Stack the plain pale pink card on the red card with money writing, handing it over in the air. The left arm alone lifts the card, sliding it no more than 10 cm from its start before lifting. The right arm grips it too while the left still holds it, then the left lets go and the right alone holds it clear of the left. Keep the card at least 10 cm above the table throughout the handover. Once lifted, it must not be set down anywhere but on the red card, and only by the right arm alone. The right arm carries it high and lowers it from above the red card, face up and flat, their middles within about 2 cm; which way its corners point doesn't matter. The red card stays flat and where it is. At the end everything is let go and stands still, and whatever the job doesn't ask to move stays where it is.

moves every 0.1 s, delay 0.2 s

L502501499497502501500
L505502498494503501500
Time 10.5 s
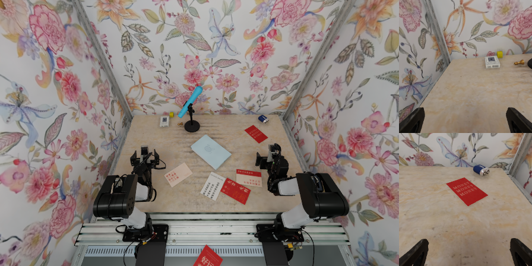C550 R591701380506531595600493496092 L424688376476509597596519522092

L512504496487508503500
L518506495480512505500
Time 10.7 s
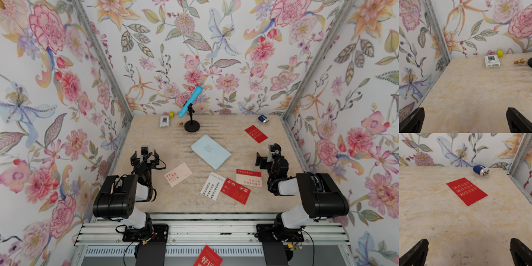C550 R591701380506531595600493496092 L424689375476512596596520521092

L525512494470516507500
L531521492462519508500
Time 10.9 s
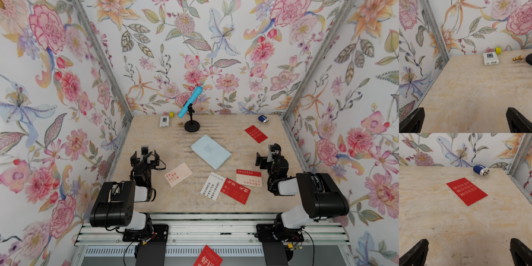C550 R591701380506531595600493496092 L425687374480516597596522517092

L534533487455521509500
L536542481451523509500
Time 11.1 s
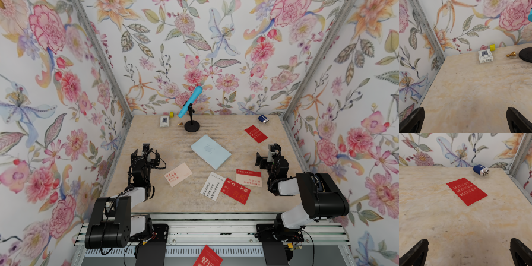C550 R591701380506531595600493496092 L428684375485525596596527508092

L535544476450523509500
L534539473451523509500
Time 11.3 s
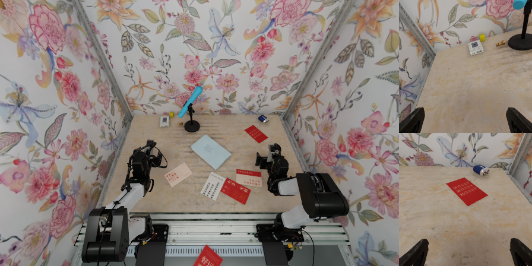C550 R591701380506531595600493496092 L433686375493543590595531492092

L534535472452523509500
L533531470453523509500
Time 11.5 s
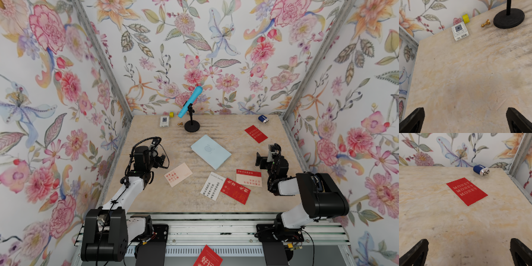C550 R591701380506531595600493496092 L438690374500561579592532475092

L531527469454523509500
L530524467455523509500
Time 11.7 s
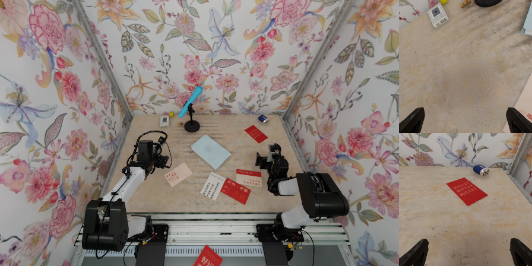C550 R591701380506531595600493496092 L443693373505577564587529459092

L529521466455522509500
L528519465456522508500
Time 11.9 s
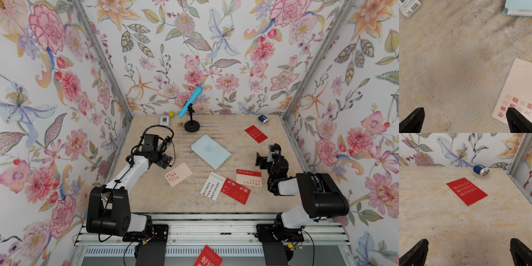C550 R591701380506531595600493496092 L448696372507589546580523444092

L527520464460519507500
L526522463464517506500
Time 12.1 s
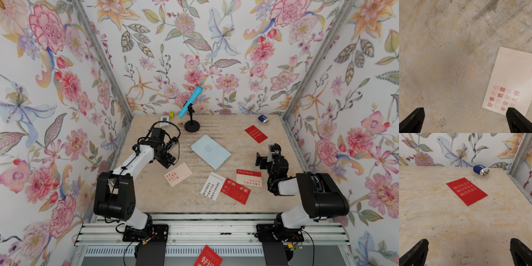C550 R591701380506531595600493496092 L453699370506596527572514432092

L524524464473512505500
L523525469480508503500
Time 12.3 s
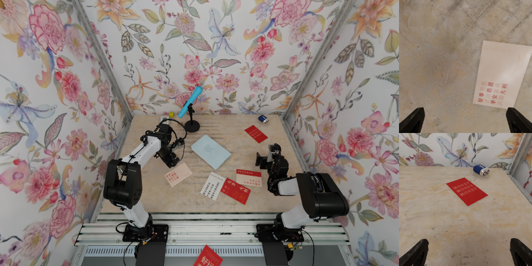C550 R591701380506531595600493496092 L458702368504599510565505425092

L516519477488504501500
L512514483492501500500
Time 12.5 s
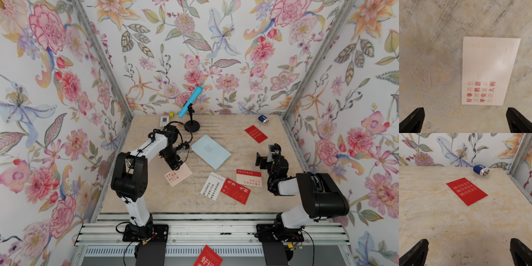C550 R591701380506531595600493496092 L462707364502600500561499420092

L506510487494499500500
L503507490495498500500
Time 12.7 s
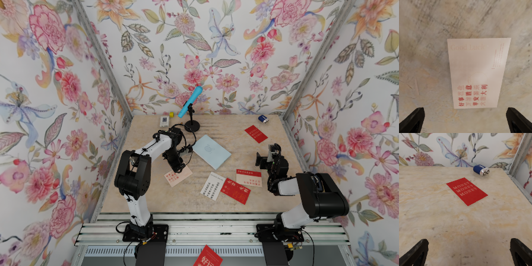C550 R591701380506531595600493496092 L464708363502600497559497419092

L502506491495498499500
L501505490495498500500
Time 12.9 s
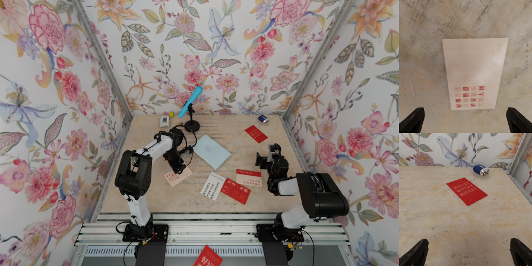C550 R591701380506531595600493496092 L465709362502600497559497419092

L501505490495499500500
L501505490495499500500
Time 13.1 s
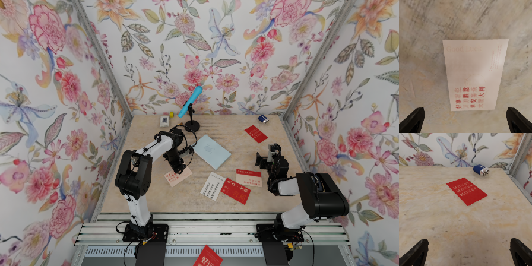C550 R591701380506531595600493496092 L465709363502600498559497419092

L501504491495499500500
L501503492496499500500
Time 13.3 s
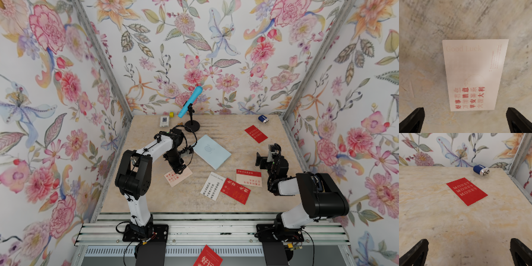C550 R591701380506531595600493496092 L465710362502600497560496420092

L500501494
L500500496
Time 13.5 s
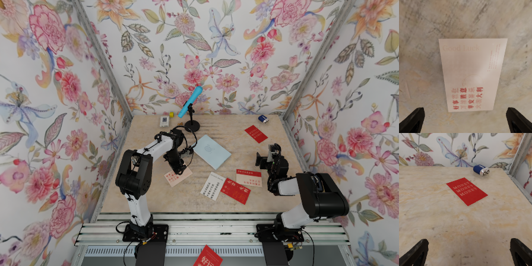C550 R591701380506531595600493496092 L465710361502600495560494420092

hold
hold
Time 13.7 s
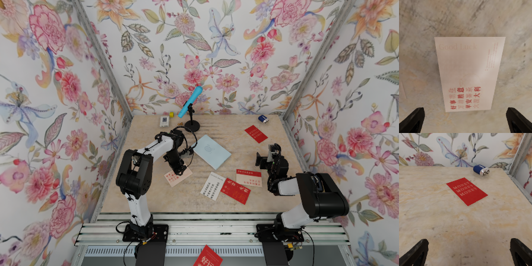C550 R591701380506531595600493496092 L465710360502600493560493421092

hold
hold
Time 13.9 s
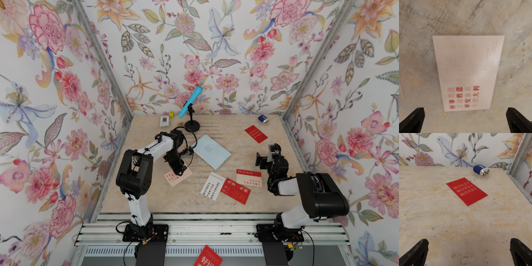C550 R591701380506531595600493496092 L465710360502600493560493421092

hold
L501506501
L501513501
L502519501501501499500
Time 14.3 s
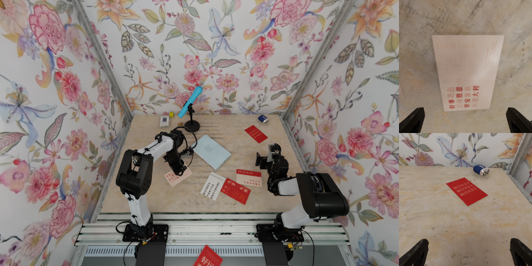C550 R591701380506531595600493496092 L465711360502600493560493421092

L503523504
L504524506503500499500
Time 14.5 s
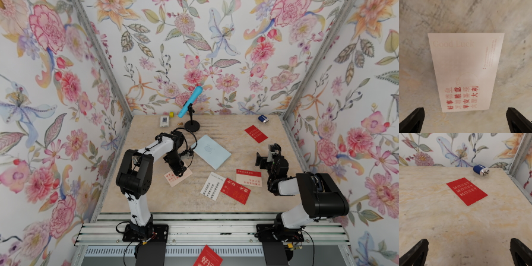C550 R591701380506531595600493496092 L465713358502600491560492421092

L505523508504500498500
L505518508504500498500
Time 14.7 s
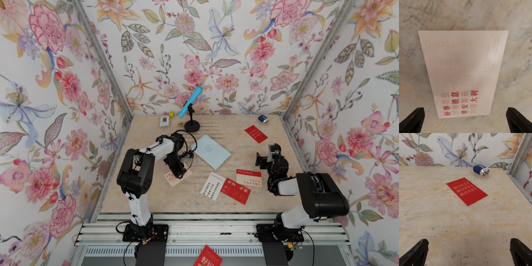C550 R591701380506531595600493496092 L465717358502600491560491421092

L504513509504500498500
L504508509504500499500
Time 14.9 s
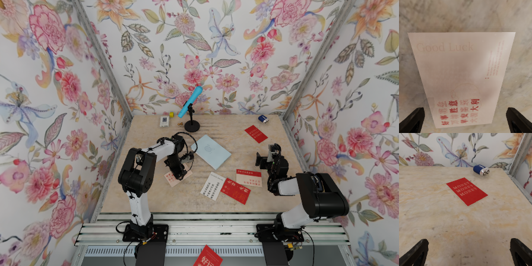C550 R591701380506531595600493496092 L465720357502600491560492421092

L503504508503500499500
L502503506
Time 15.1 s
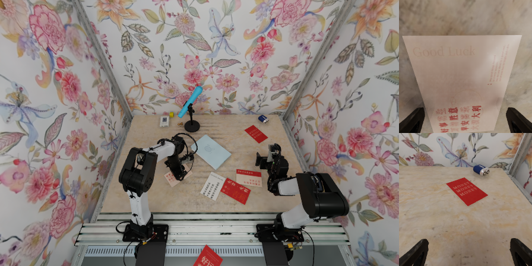C550 R591701380506531595600493496092 L465721358502600492560492420092

L501502505
L501502505
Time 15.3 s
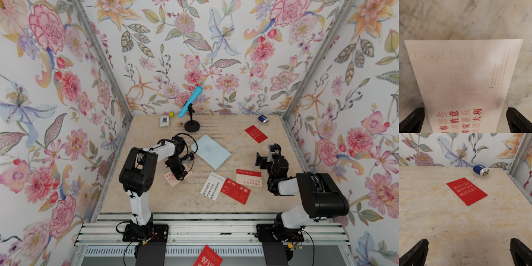C550 R591701380506531595600493496092 L466722358503600493560493420092

L501502505
L501502504
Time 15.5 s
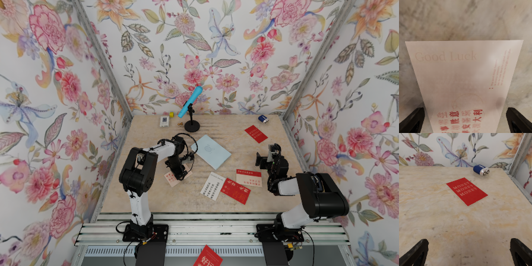C550 R591701380506531595600493496092 L466722359503600493560493420092

L500501503
L500500503
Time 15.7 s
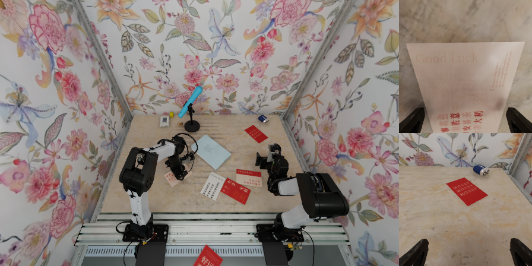C550 R591701380506531595600493496092 L466722359503600493560493420092

L500500502
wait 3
L501501501
L501502501
L502502499
L503502498
L503502497
L504501495
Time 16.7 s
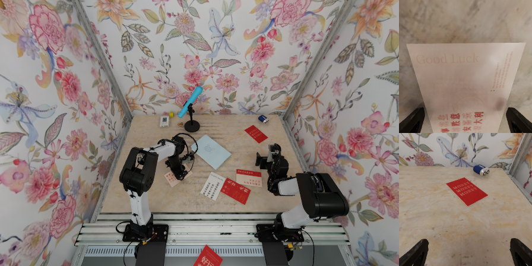C550 R591701380506531595600493496092 L466722359503600493560493421092

L503501494
L503501494
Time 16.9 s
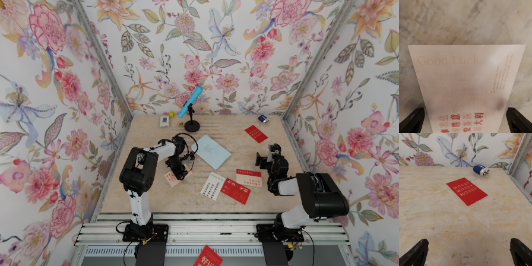C550 R591701380506531595600493496092 L466722359503600494561493421092

L502501494
L502501494
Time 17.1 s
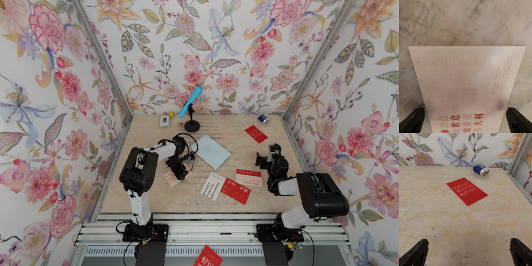C550 R591701380506531595600493496092 L466722359503600494561494421092

L502501494
L502501494
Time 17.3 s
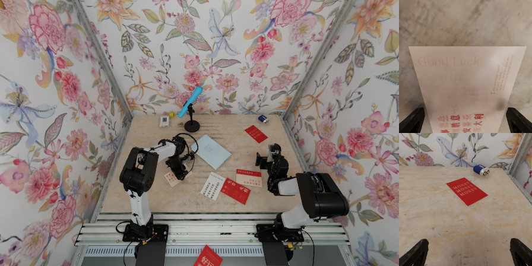C550 R591701380506531595600493496092 L466722359503600494561494421092

L502501494
L502501495
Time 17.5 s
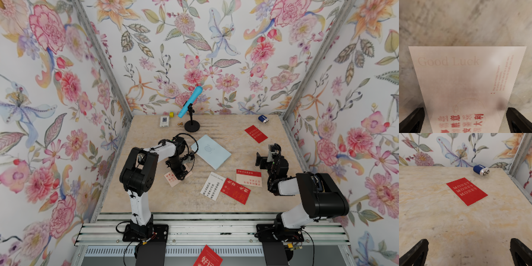C550 R591701380506531595600493496092 L466722359502600495561495421092

L502501496
L502501496
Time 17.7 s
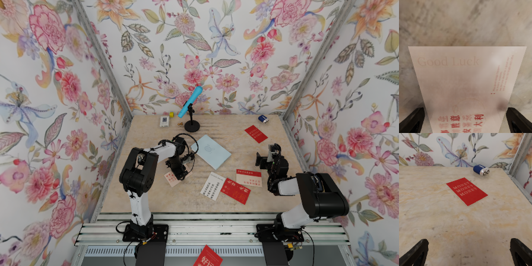C550 R591701380506531595600493496092 L466722359502600496561495421092

L502501496
L502500496
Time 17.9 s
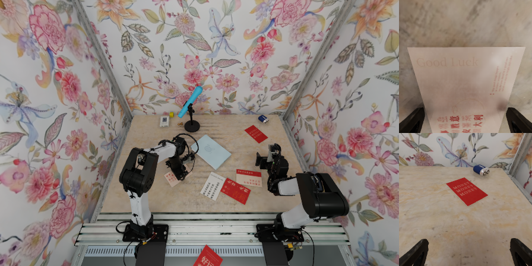C550 R591701380506531595600493496092 L467722359502600496560495420092

L501500496
L500501497
L500501497
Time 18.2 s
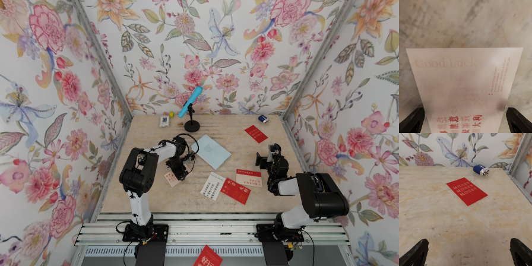C550 R591701380506531595600493496092 L467722359503600496560495420092

L500501497
L500501497
L500501497
L500500497
L500500497
L500500497
L500501497
L500500497
L500501497500500501500
L500503497501500501500
L500503497503500502500
L499504498503500504500
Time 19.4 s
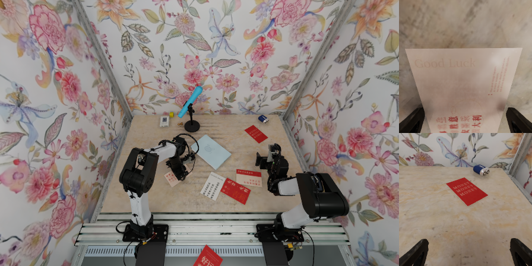C550 R591701380506531595600493496092 L467722359503600496560495420092

L498505500504500504500
L498506501504499505500
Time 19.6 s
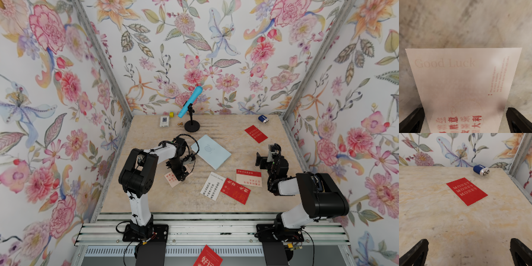C550 R591701380506531595600493496092 L467723358503600498559496420092

L497505501503499504500
L497504501502499503500
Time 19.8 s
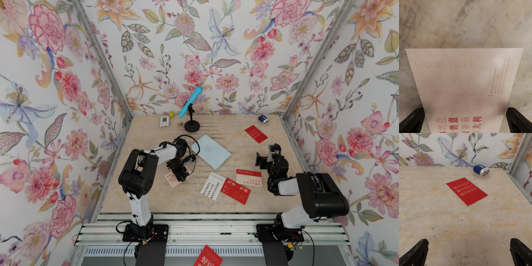C550 R591701380506531595600493496092 L468723358501600499559499419092

L497504501501499503500
L498504501
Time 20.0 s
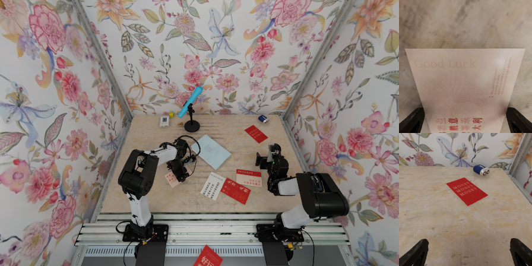C550 R591701380506531595600493496092 L468723358500600500559500419092

L497504501
L497504501
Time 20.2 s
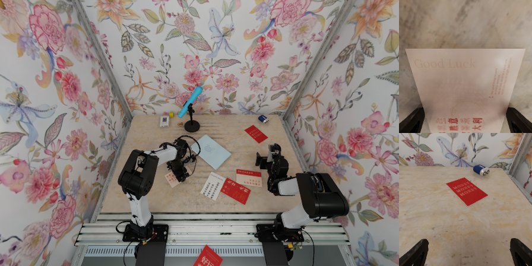C550 R591701380506531595600493496092 L468723358500600500559500419092

L497503501
L497504501
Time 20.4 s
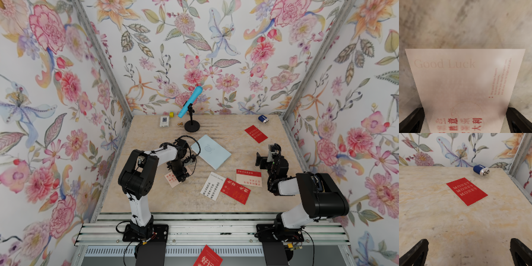C550 R591701380506531595600493496092 L468723358500600500559500420092

L497504501
L497503501
L497503501
L497504501
L497504501
L497504501501499502495
L497504501501499502495
L497504501501499502495
L497504501
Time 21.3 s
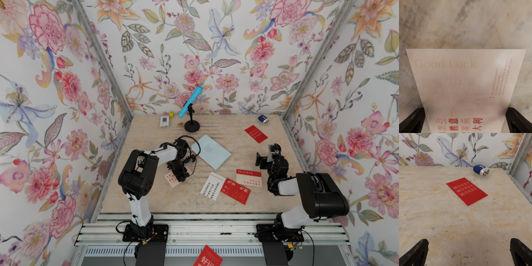C550 R591701380506531595600493496092 L468723358500600501559500420090

L497504501
L497504501
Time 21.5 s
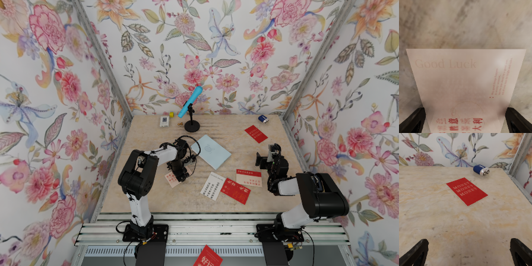C550 R591701380506531595600493496092 L468723358500600501559500420089

L497504501500499502507
L497504501
L497504501
L497504501
L497504501
L497504501
L497504501
L497504501
L497504501
R496498498499500502460 L498500501
R493497496499499504460 L500497500
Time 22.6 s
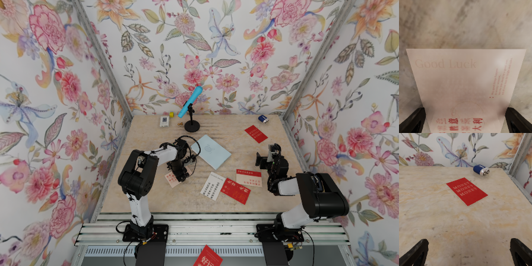C550 R591701380506531595600493496092 L468723358500600501559500420089

R483492491498499510462 L499487500
R473487486497497515483 L499476500
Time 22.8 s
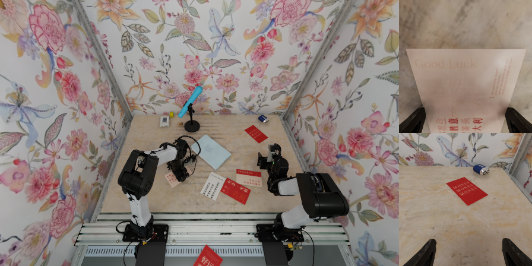C550 R590701379505532595600494496053 L468723358500600501559500420089

R463485480494496521491 L500459503500496502500
R461488476491497524500 L502443510502493501500
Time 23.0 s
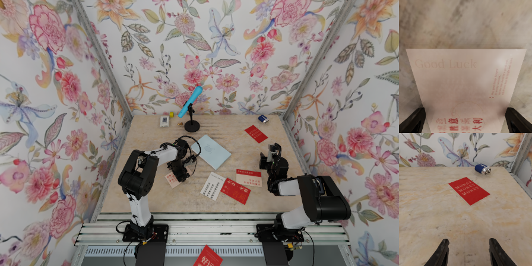C550 R586698378501531595600500499037 L468723356501600497559497419089

R458493473488497527500 L513438519504482500500
R457495473486497528500 L521441520503471499500
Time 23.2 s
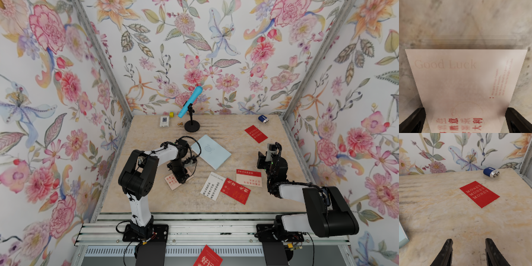C550 R580693375495531595599511502037 L469718354501600492560493421089

R458492474486498528500 L528452516498460499500
R458488475487498528500 L532462514495453498500
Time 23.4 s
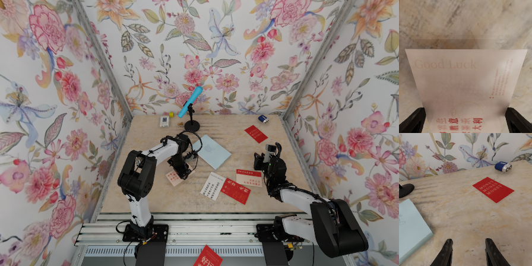C550 R573691371487534593597524505037 L474709357504600493567492427089

R459487475488498528500 L533470514492448498500
R460486476488499528500 L534472515491445498500
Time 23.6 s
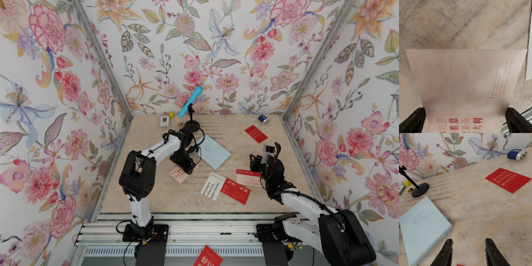C550 R565688367478536591592538507037 L480703359509599491580487441089

R461484477488499528500 L536469517492444498500
R460481478489500528500 L538467519493444498500
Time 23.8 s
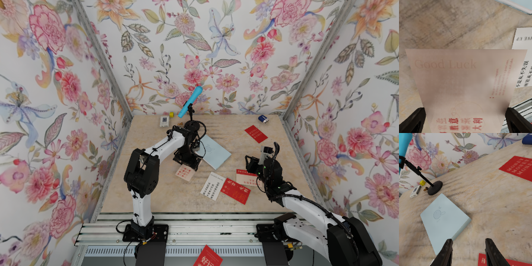C550 R558687363470537588586550508037 L486700359514598486591482463089

R461477478490500528500 L538468519493444497500
R461476478491500528500 L538468519492443497500
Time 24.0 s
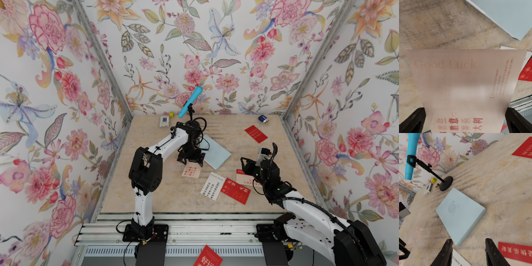C550 R551684359463538585578562507037 L493696361519597485597479489089

R461474479491501529500 L536470520492444497500
R461473480492501529500 L536470521493445498500
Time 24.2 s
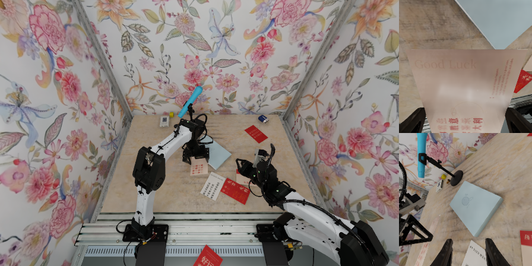C550 R544682355455537582569572505037 L500692362526595484596476514089

R464473483493501528500 L527476520496455499500
R468472487494502526500 L519480519498464500500
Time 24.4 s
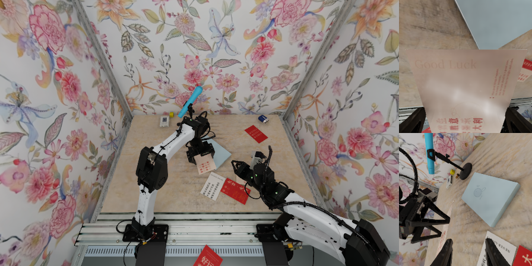C550 R537680351449535578559581503037 L506689363531594485589476539089

R477474494496503521500 L507486518501475501500
R483475497498503517500 L501490520504484502500
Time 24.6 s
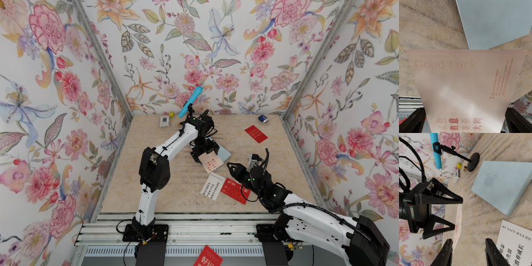C550 R531678347444533576549587499037 L511686363535593486580478555089

R492479501500504512500 L498492519506490502500
R496482503502503508500 L498492519508494502500
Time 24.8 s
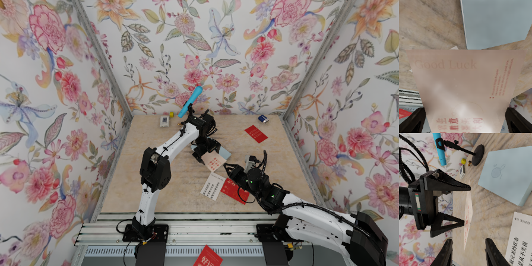C550 R528676346442530575542590497037 L512686363536592486575480563089

R498485504502503505500 L497491518509496502500
R498486504503502504500 L497491518509496502500
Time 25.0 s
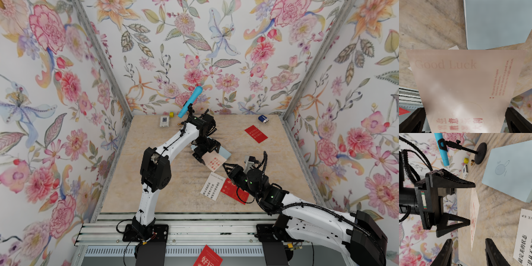C550 R527675346441529576539592495037 L512686363536592486574481565089

R498487503503501503500 L496493517509497502500
R498487503503501503500 L496496514507498502500
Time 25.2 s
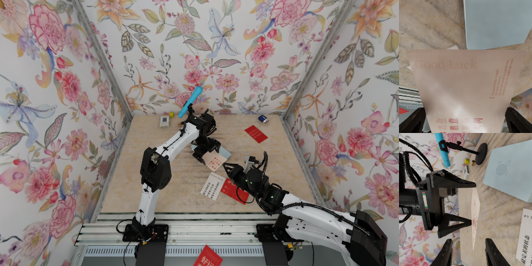C550 R527675346442528576538592495037 L512685364536592488573480565089

R499488502503501502500 L496498510505499502500
R499492501 L498498506504499501500
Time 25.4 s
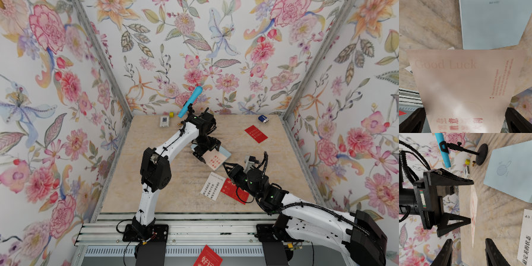C550 R527674346442527577537593496037 L512684365535593491573479565089

R500496500 L499499503
hold
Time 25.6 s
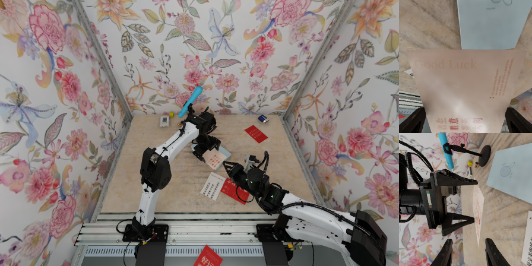C550 R527672347442525577536593497037 L512684367535594493573478565089

hold
L499499497
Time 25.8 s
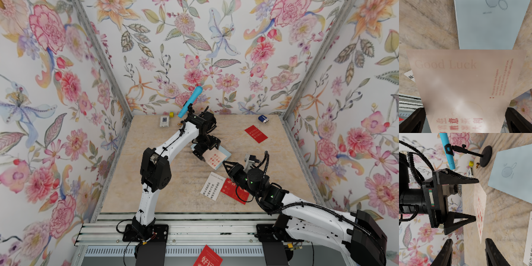C550 R527672347442525577536593497037 L512684367534594495572477565089

L499499497
L499499497
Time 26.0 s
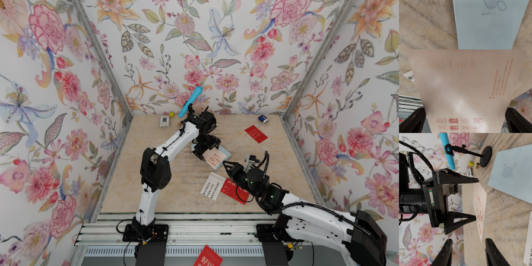C550 R527672347442525577536593497037 L512684367534594495572477565089

L499498498
L500497498
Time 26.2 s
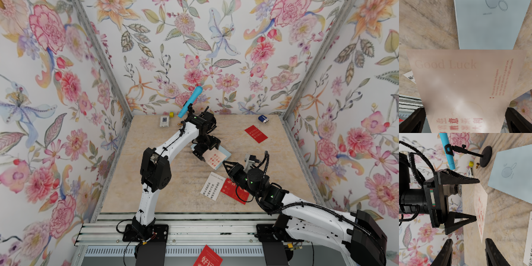C550 R527672347442525578536593497037 L512685367534594494572478565089

L500495499
L501495499
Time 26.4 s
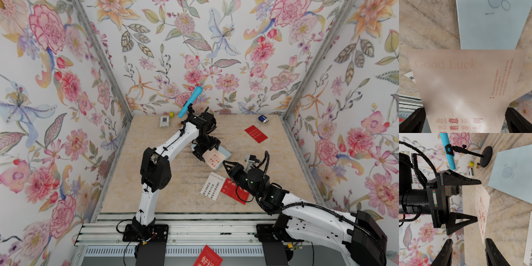C550 R527672347442525578536593497037 L511685367534594494573478565089

L500496499
L500497500
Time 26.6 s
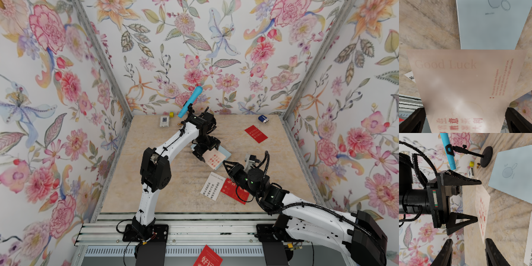C550 R527672346442525578536593497037 L511685367534594494572478565089

hold
hold
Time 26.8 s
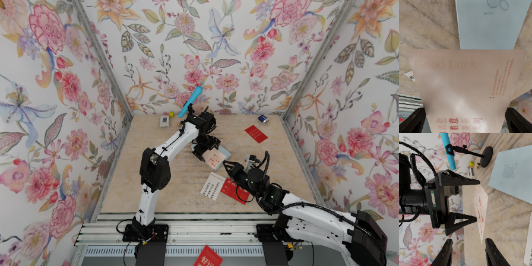C550 R527672346442525578536593497037 L511684367534594495572477565089

hold
R498504502
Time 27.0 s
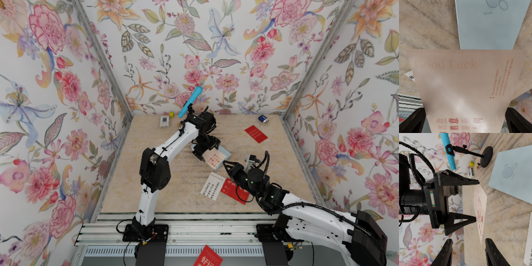C550 R527672346442525578536593497037 L511684367534594495572477565089

R495508505
R490515512
R485521518
R481519522
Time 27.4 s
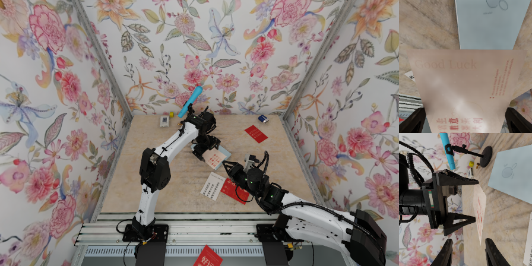C550 R526674347442526577537593497037 L511684367534594495572477565089

R481513524501499503500
R484502521503499504500
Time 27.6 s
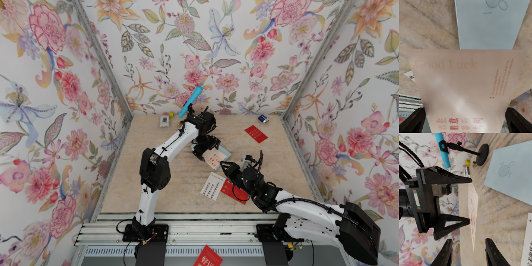C550 R523679350443529577540592495037 L511684367535594495572477565089

R487494517504499505500
R492492510504499505500
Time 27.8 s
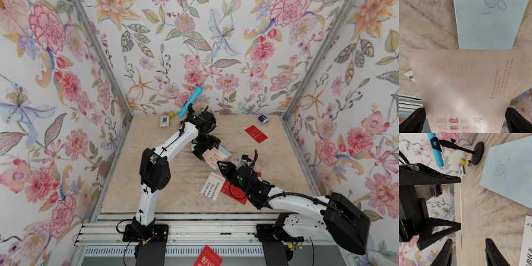C550 R520682354443530576540591494037 L511684367535594495572477565089

R496495506502500504500
R499498504
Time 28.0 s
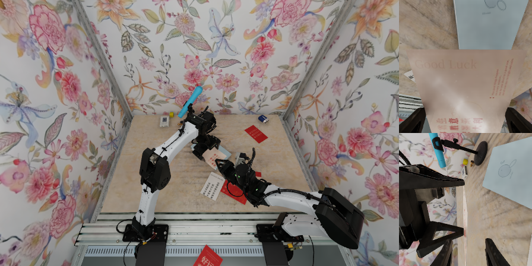C550 R519681355442527577538592496037 L511684367535594495572477565089

R500500503
R500501503
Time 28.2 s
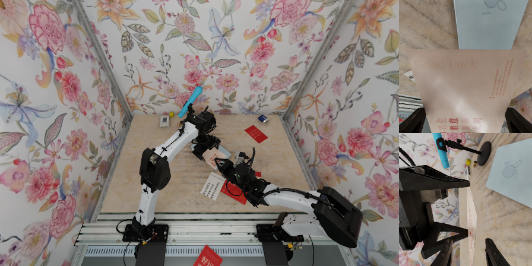C550 R519680355442526577537593497037 L511684367535594495572477565089

R500501503
R500502503
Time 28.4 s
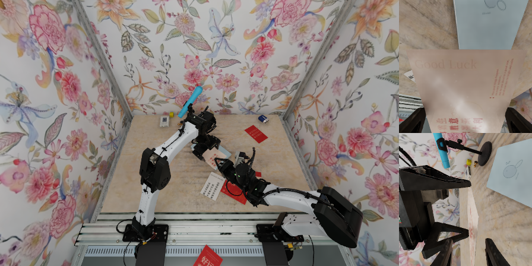C550 R519680355442526577537593497037 L511684367535594495572477565089

R500502501
hold
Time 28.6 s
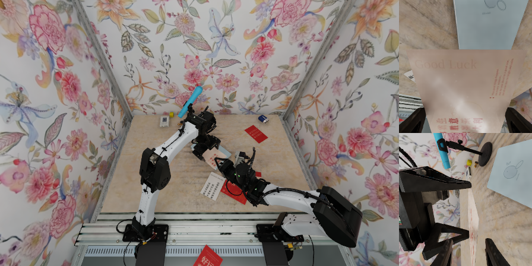C550 R519680356442525577537593497037 L511684367535594495572477565089

hold
hold
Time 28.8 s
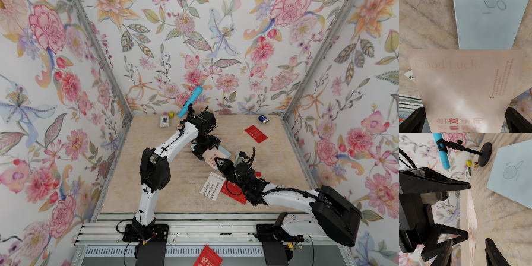C550 R518680356442525577536593497037 L511684367535594495572477565089

hold
hold
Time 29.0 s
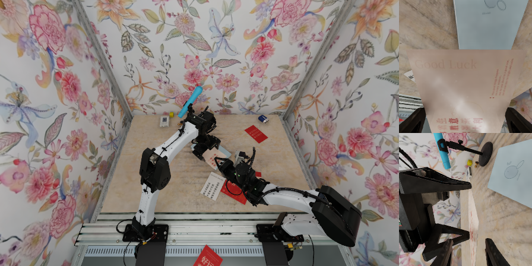C550 R518680356441525577536593497037 L511684367535594495572477565089

hold
hold
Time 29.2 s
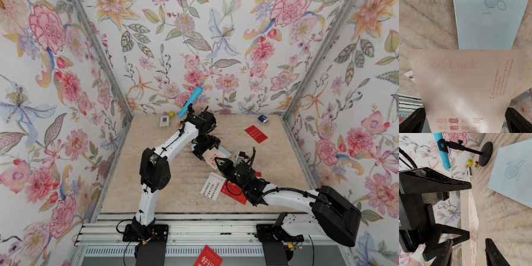C550 R518680356441525577535593497037 L511684367535594495572477565089

R500501500500500499463
R500501500500500499463
R500502500500500499485
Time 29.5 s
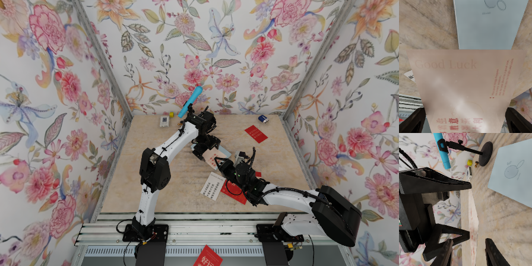C550 R518680356441525577535593497015 L511684367535594495572477565089

L500502499
L500502499
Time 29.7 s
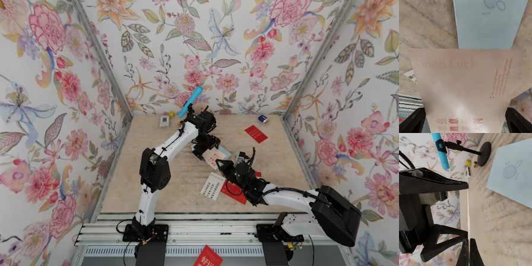C550 R519681356442526577536593496001 L511683367535594495572477565089

L500502499
L499502499
L499502499
L499502499
L500502499
L500502499
L500502499
L499502499
L500502499
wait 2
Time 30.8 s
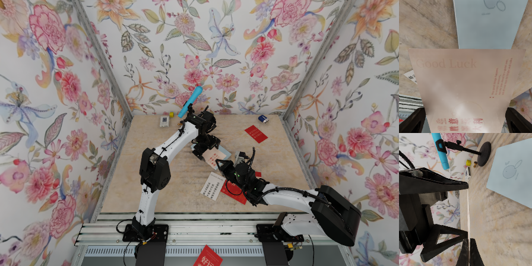C550 R519681356442526577536593496001 L511684367535594495572477565089

R500498500
hold
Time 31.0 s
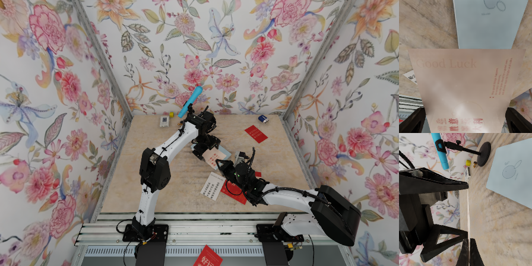C550 R519681356442526577536593496001 L512684368535594496572476565089

hold
L499501499499500500514
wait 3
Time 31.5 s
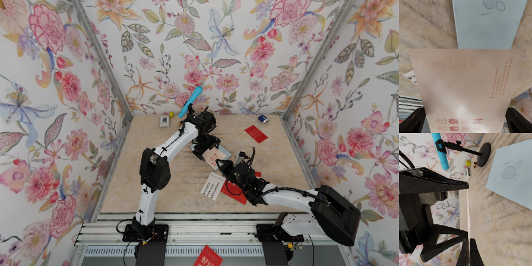C550 R519681356442526577538592498001 L511684367535594495572476565091

R501499500498501503499
R501499500498501503499
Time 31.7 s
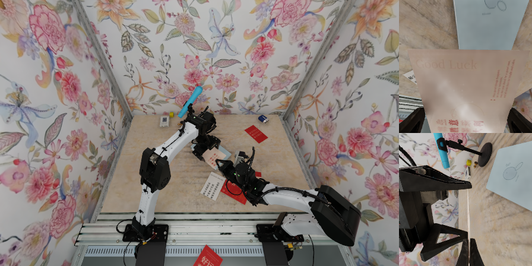C550 R518681356442526577539592499001 L511684367535594495572477565091

R501499500498501503499 L499495500
L498491500
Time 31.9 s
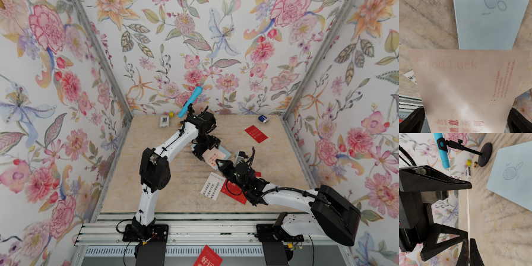C550 R518681356441525577538592498001 L511684367535594495572477565091

L489482499
L481474497500499500500
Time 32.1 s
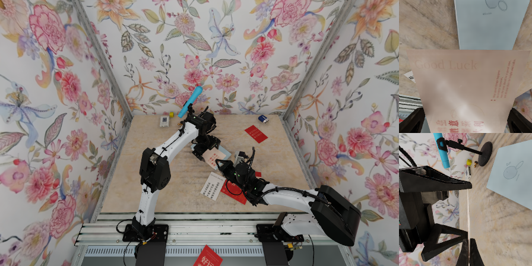C550 R518681356441525577537593498001 L511684367534594494572477565091

R506501504499502500499 L461474489501495499500
R512504509498504499499 L442476482502492500500
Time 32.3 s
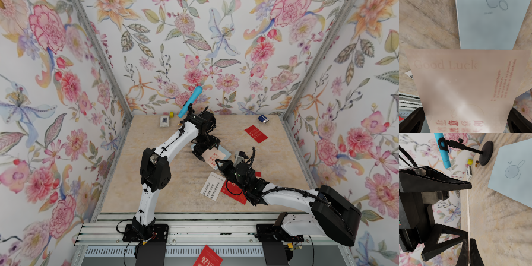C550 R518679356440524576535594498001 L510683367535594493572478566091

R528504522498510500499 L425478474503489501500
R549506540497519499499 L414479471503487503500
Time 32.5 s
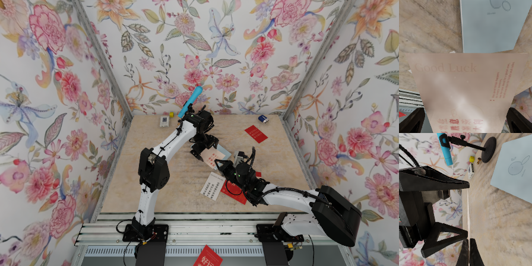C550 R515679354434523572533594500001 L506682365537592493570477568092

R568509554496526499499 L426484475502489504500
R560509546494520501499 L453488486505494501500
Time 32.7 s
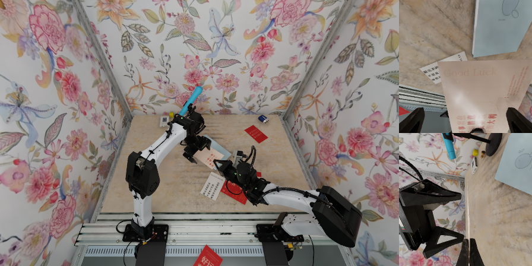C550 R522678360442522578532595497001 L491679359537593494564479574092

R556508543494516503499 L479492496506499501500
R553508544494514503499 L492495501505501500500
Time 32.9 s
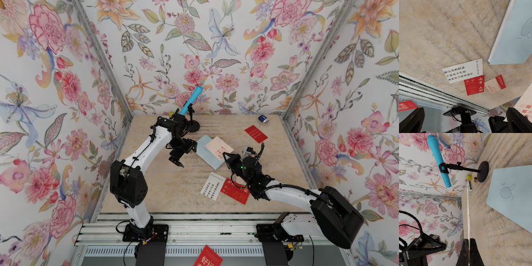C550 R533678369454523586530595491001 L481677356535594496559481578092

R549508545493513504499 L497493504506501500500
R548508546493512504499 L498492505506501500500
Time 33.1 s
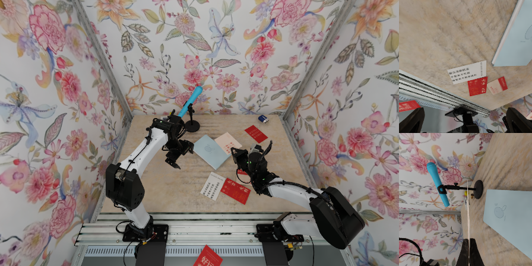C550 R544679376463523590526595486001 L480678355535594496560482578092

R548507545493512505499 L498492506506501500500
R549509546493513505499 L498492506506501499500
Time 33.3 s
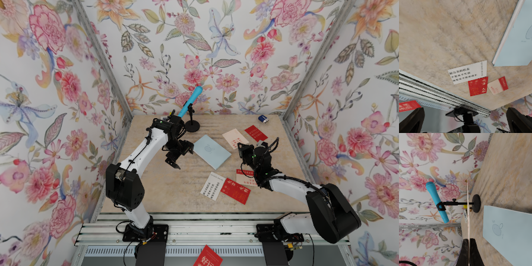C550 R553678384471524593522596482001 L480678355535594496560482578092

R549510545493513505499 L498492505506501499500
R549512545492513505499 L498492504505500499500
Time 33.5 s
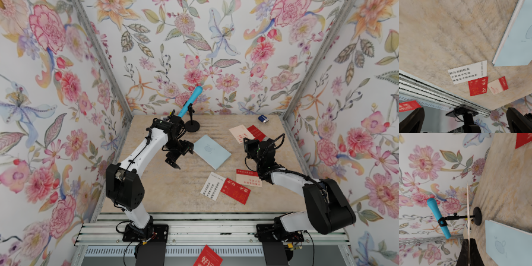C550 R562678392479525595518596479001 L480678355535594496560481578092

R551512546492513505499 L499495503504500500500
R552512546492514505499 L500498502
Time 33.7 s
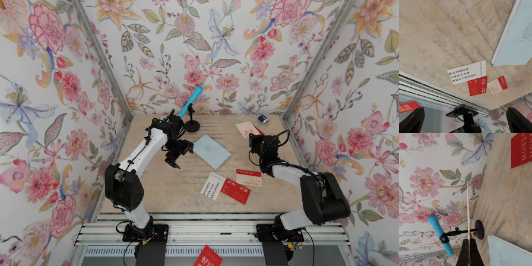C550 R571678400487526596513596476001 L480676355536593498560478577092

R548514542492513505499
R543516537492512505499
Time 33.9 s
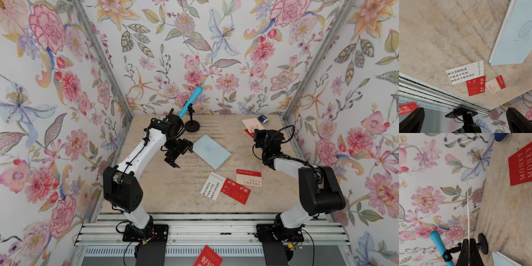C550 R580677408495527596508596474001 L480676355536593500560477576092

R531517526492508504499
R523518518492506503499
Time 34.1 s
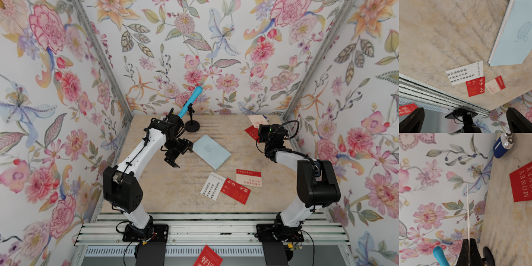C550 R587677415501528596503596472001 L480676356535594500560477576092

R512518508493503502499
R506517504494502501499
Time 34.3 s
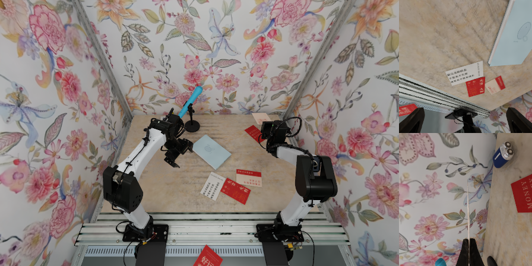C550 R592677418504529596500596471001 L480676356535594500560477576092

R503517501494501500499
R503516501495501500499
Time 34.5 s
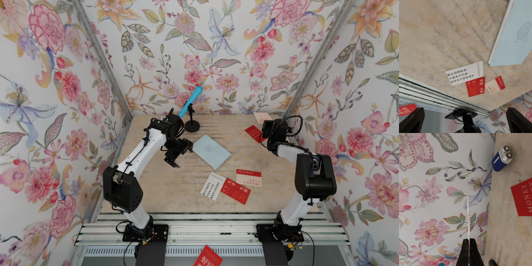C550 R592677419504530595499595470001 L480676356535594500560477576092

R503516502495500499499
R502515502495500499499
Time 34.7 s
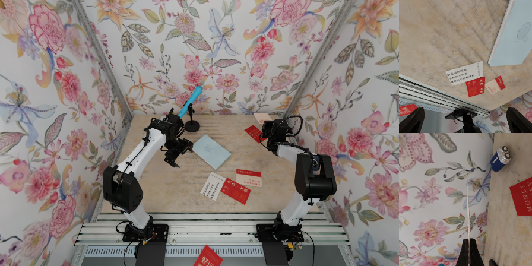C550 R592677419504530595499595470001 L480676356535594500560477576092

R502513501496500499499
R502508500
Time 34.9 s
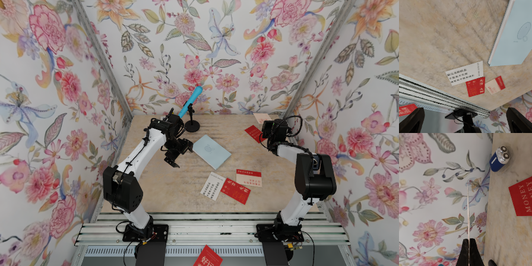C550 R592679419505532595499595468001 L480676356535594500560477576092

R502502500
hold
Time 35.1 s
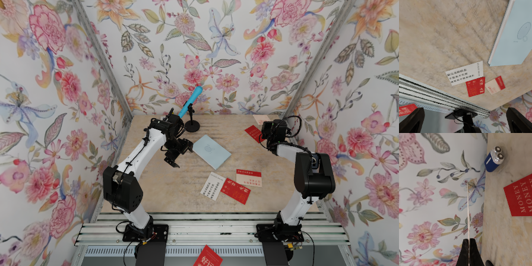C550 R593681419505534594499594466001 L480676356535594500560477576092

hold
hold
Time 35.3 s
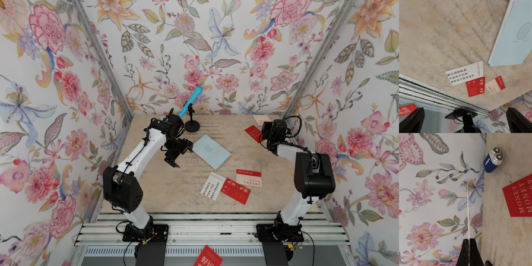C550 R593681419505534594499594466001 L480676356535594500560477576092

hold
R500506502
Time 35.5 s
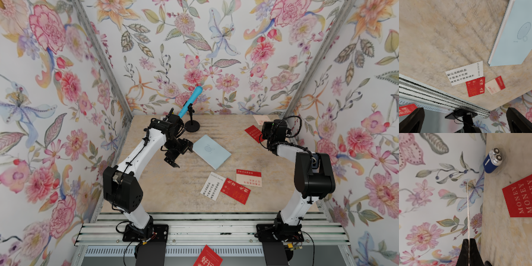C550 R593681419505534594499594466001 L480676356535594500560477576092

R500513504
R500530508
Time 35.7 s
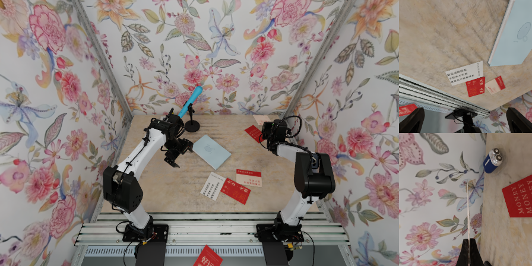C550 R593682419505534594500594465001 L480676356535594500560477576092

R500542512503500500499
R500550511504500500499
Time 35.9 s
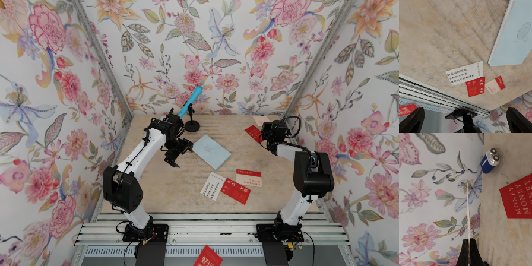C550 R593686420505536593500593464001 L480676356535594500560477576092

R500553508505500500499
R499544503505500500499
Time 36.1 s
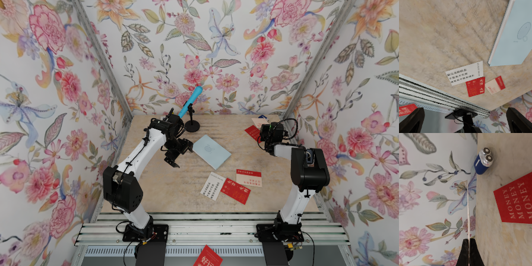C550 R593695423505537593500593463001 L480676356535594500560477576092

R499533501506500500499
R499517500507500500499
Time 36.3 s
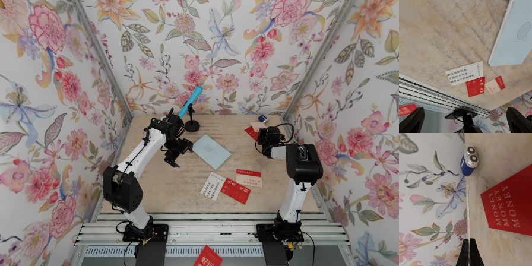C550 R593706423505538592500593462001 L480676356535594500560477576092

R499508499506500500499
R499503498505500500499
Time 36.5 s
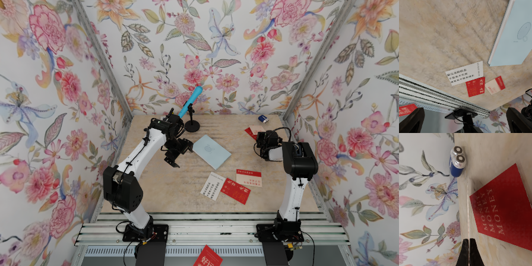C550 R593711424505536593500593463001 L480676356535594500560477576092

R499502497503500500499
R499503496
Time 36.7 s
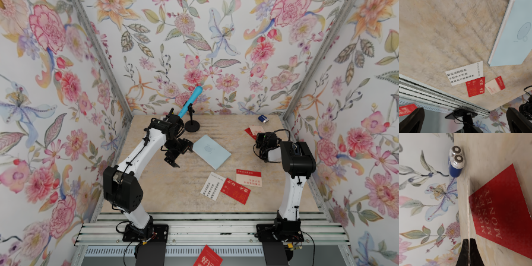C550 R593711424505534594500594466001 L480676356535594500560477576092

R499505495
R499505494
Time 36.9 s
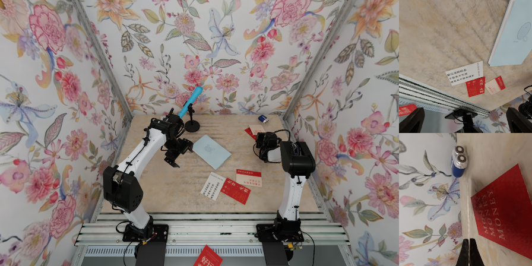C550 R593711425505533594500594467001 L480676356535594500560477576092

R499505494
R499506494
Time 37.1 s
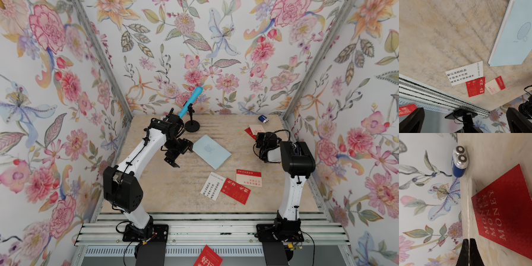C550 R593711425505533594500595467001 L480676356535594500560477576092

R499505495
R499503497
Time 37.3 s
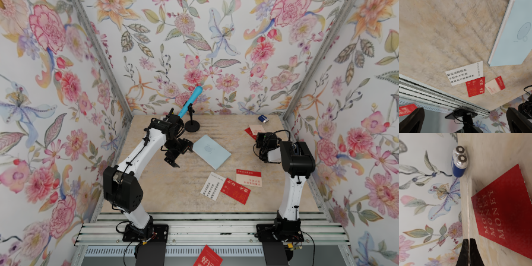C550 R593711424505533594500594467001 L480676356535594500560477576092

hold
hold
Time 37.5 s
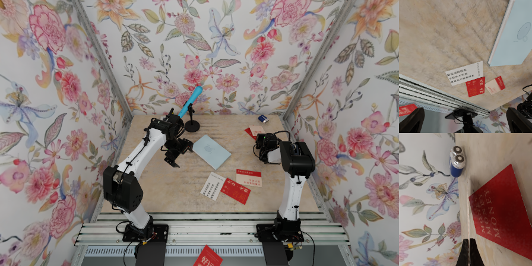C550 R593712423505533594500594467001 L480676356535594500560477576092

hold
hold
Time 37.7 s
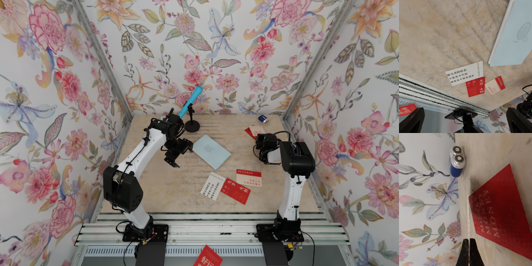C550 R593712423505533594500595467001 L480676356535594500560477576092

hold
R500501500500500501519
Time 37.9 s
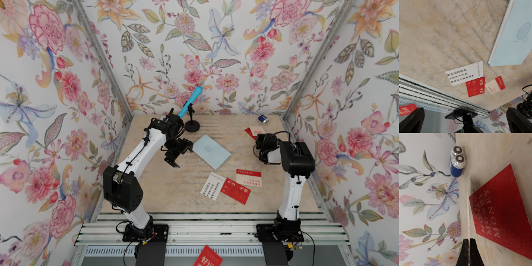C550 R593712423505532594500595467001 L480676356535594500560477576092

R500500500500500501519
R500500500500500501514
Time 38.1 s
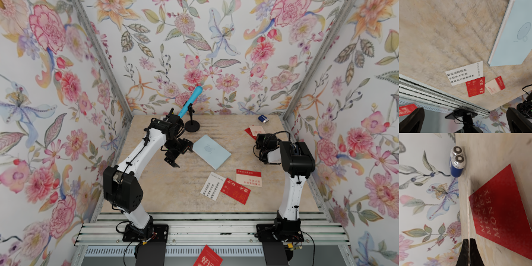C550 R593712423505533594500595467005 L480676356535594500560477576092

hold
hold
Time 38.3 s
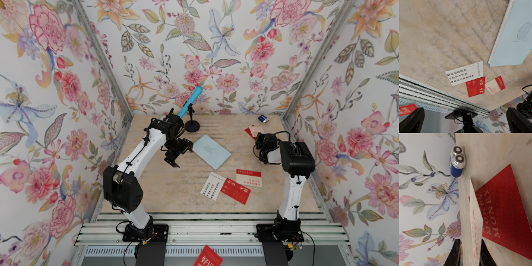C550 R593712423505532594500595467019 L480676356535594500560477576092

hold
R499502500498500500500
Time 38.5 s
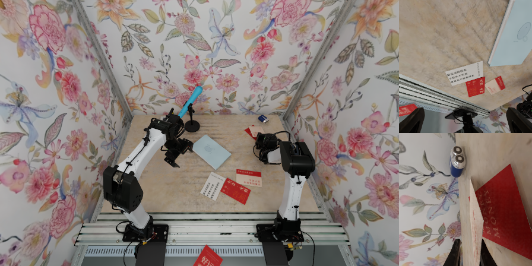C550 R593712423505532594500595468019 L480676356535594500560477576092

R499504500496500500500
R499509499490500501500
R500513499485500501500
R500512499482500501500
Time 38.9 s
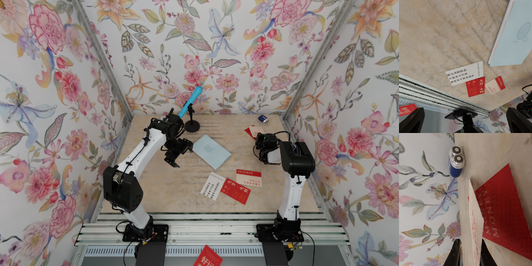C550 R593714423505535593499594465019 L480676356535594500560477576092

R500508500482500501500
R499504492485500500500
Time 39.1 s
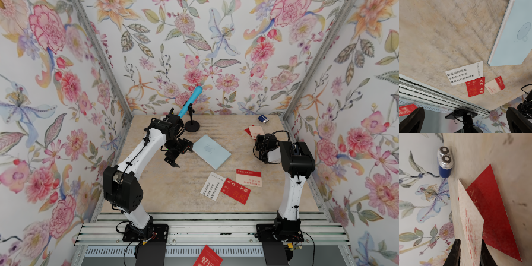C550 R593717422505544590499590456019 L480676356535594500560477576092

R499499484489500500500
R499492476494500500500
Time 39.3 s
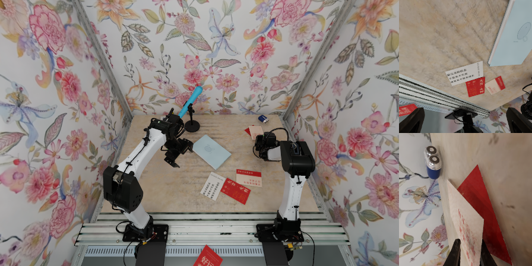C550 R593720422505551586499586449019 L480676356535594500560477576092

R499492469496500500500
R499481469
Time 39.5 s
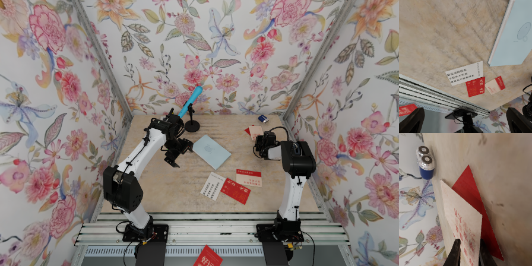C550 R593720419505554584499584446019 L480676356535594500560477576092

R499471473
R499452479
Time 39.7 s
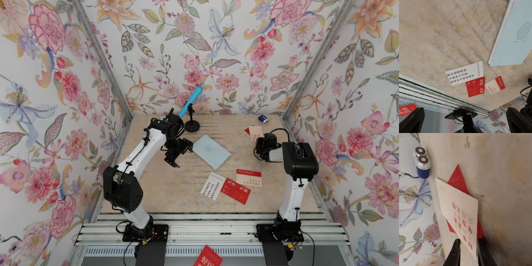C550 R593720414505556583499583444019 L480676356535594500560477576092

R499436484
R499441488
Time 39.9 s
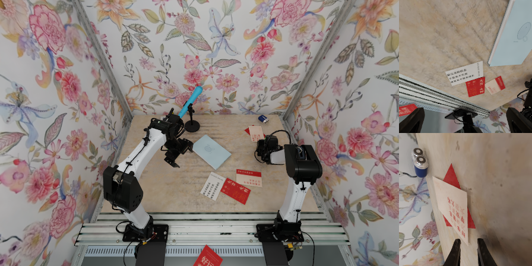C550 R593716410505557582498582443019 L480676356535594500560477576092

R500456488
R500480490496500500500
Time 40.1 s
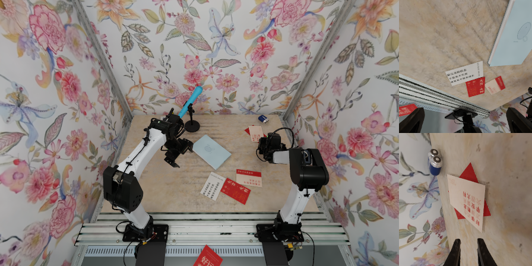C550 R593704409505553585499585447019 L480676356535594500560477576092

R500492493495500500500
R500492497
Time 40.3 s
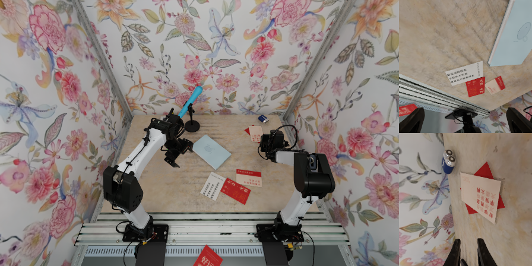C550 R593701407505554584499584446019 L480676356535594500560477576092

R500486500
R500483502
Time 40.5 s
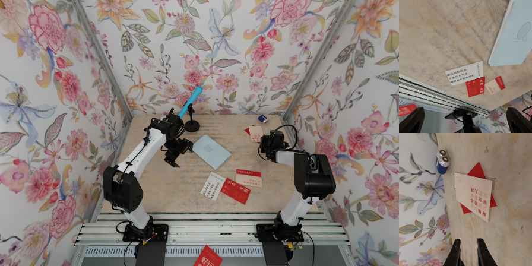C550 R593703406505557582498582443019 L480676356535594500560477576092

R500482503
R500482504503500500500
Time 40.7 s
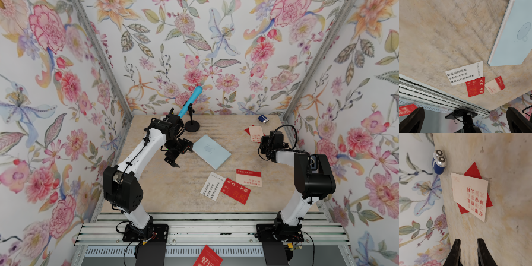C550 R593704405505558581498581442019 L480676356535594500560477576092

R500487503503500500500
R500494501
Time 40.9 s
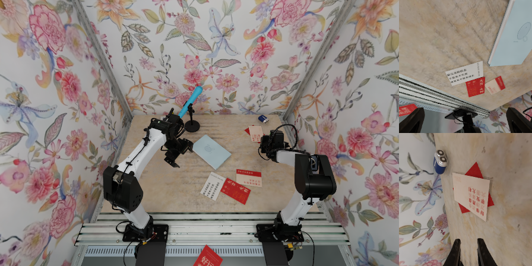C550 R593701406505557582498582443019 L480676356535594500560477576092

hold
R500502499
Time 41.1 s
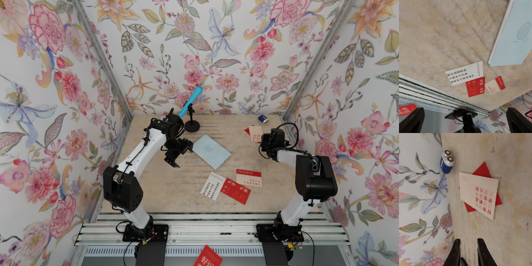C550 R593699406505556583499583444019 L480676356535594500560477576092

hold
hold
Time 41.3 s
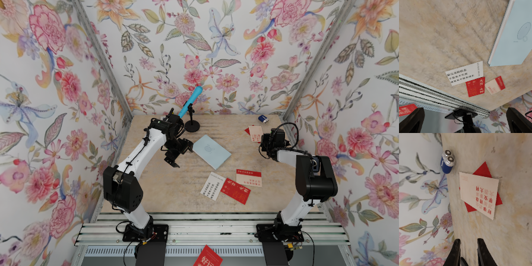C550 R593699406505556583499583444019 L480676356535594500560477576092

hold
hold
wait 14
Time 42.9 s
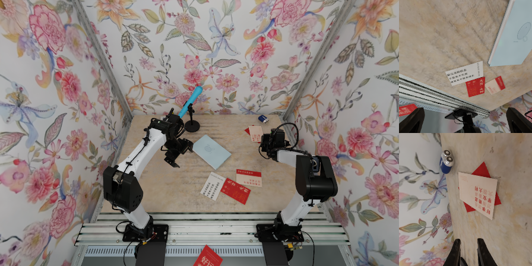C550 R593699406505556583499583444019 L480676356535594500560477576092

done
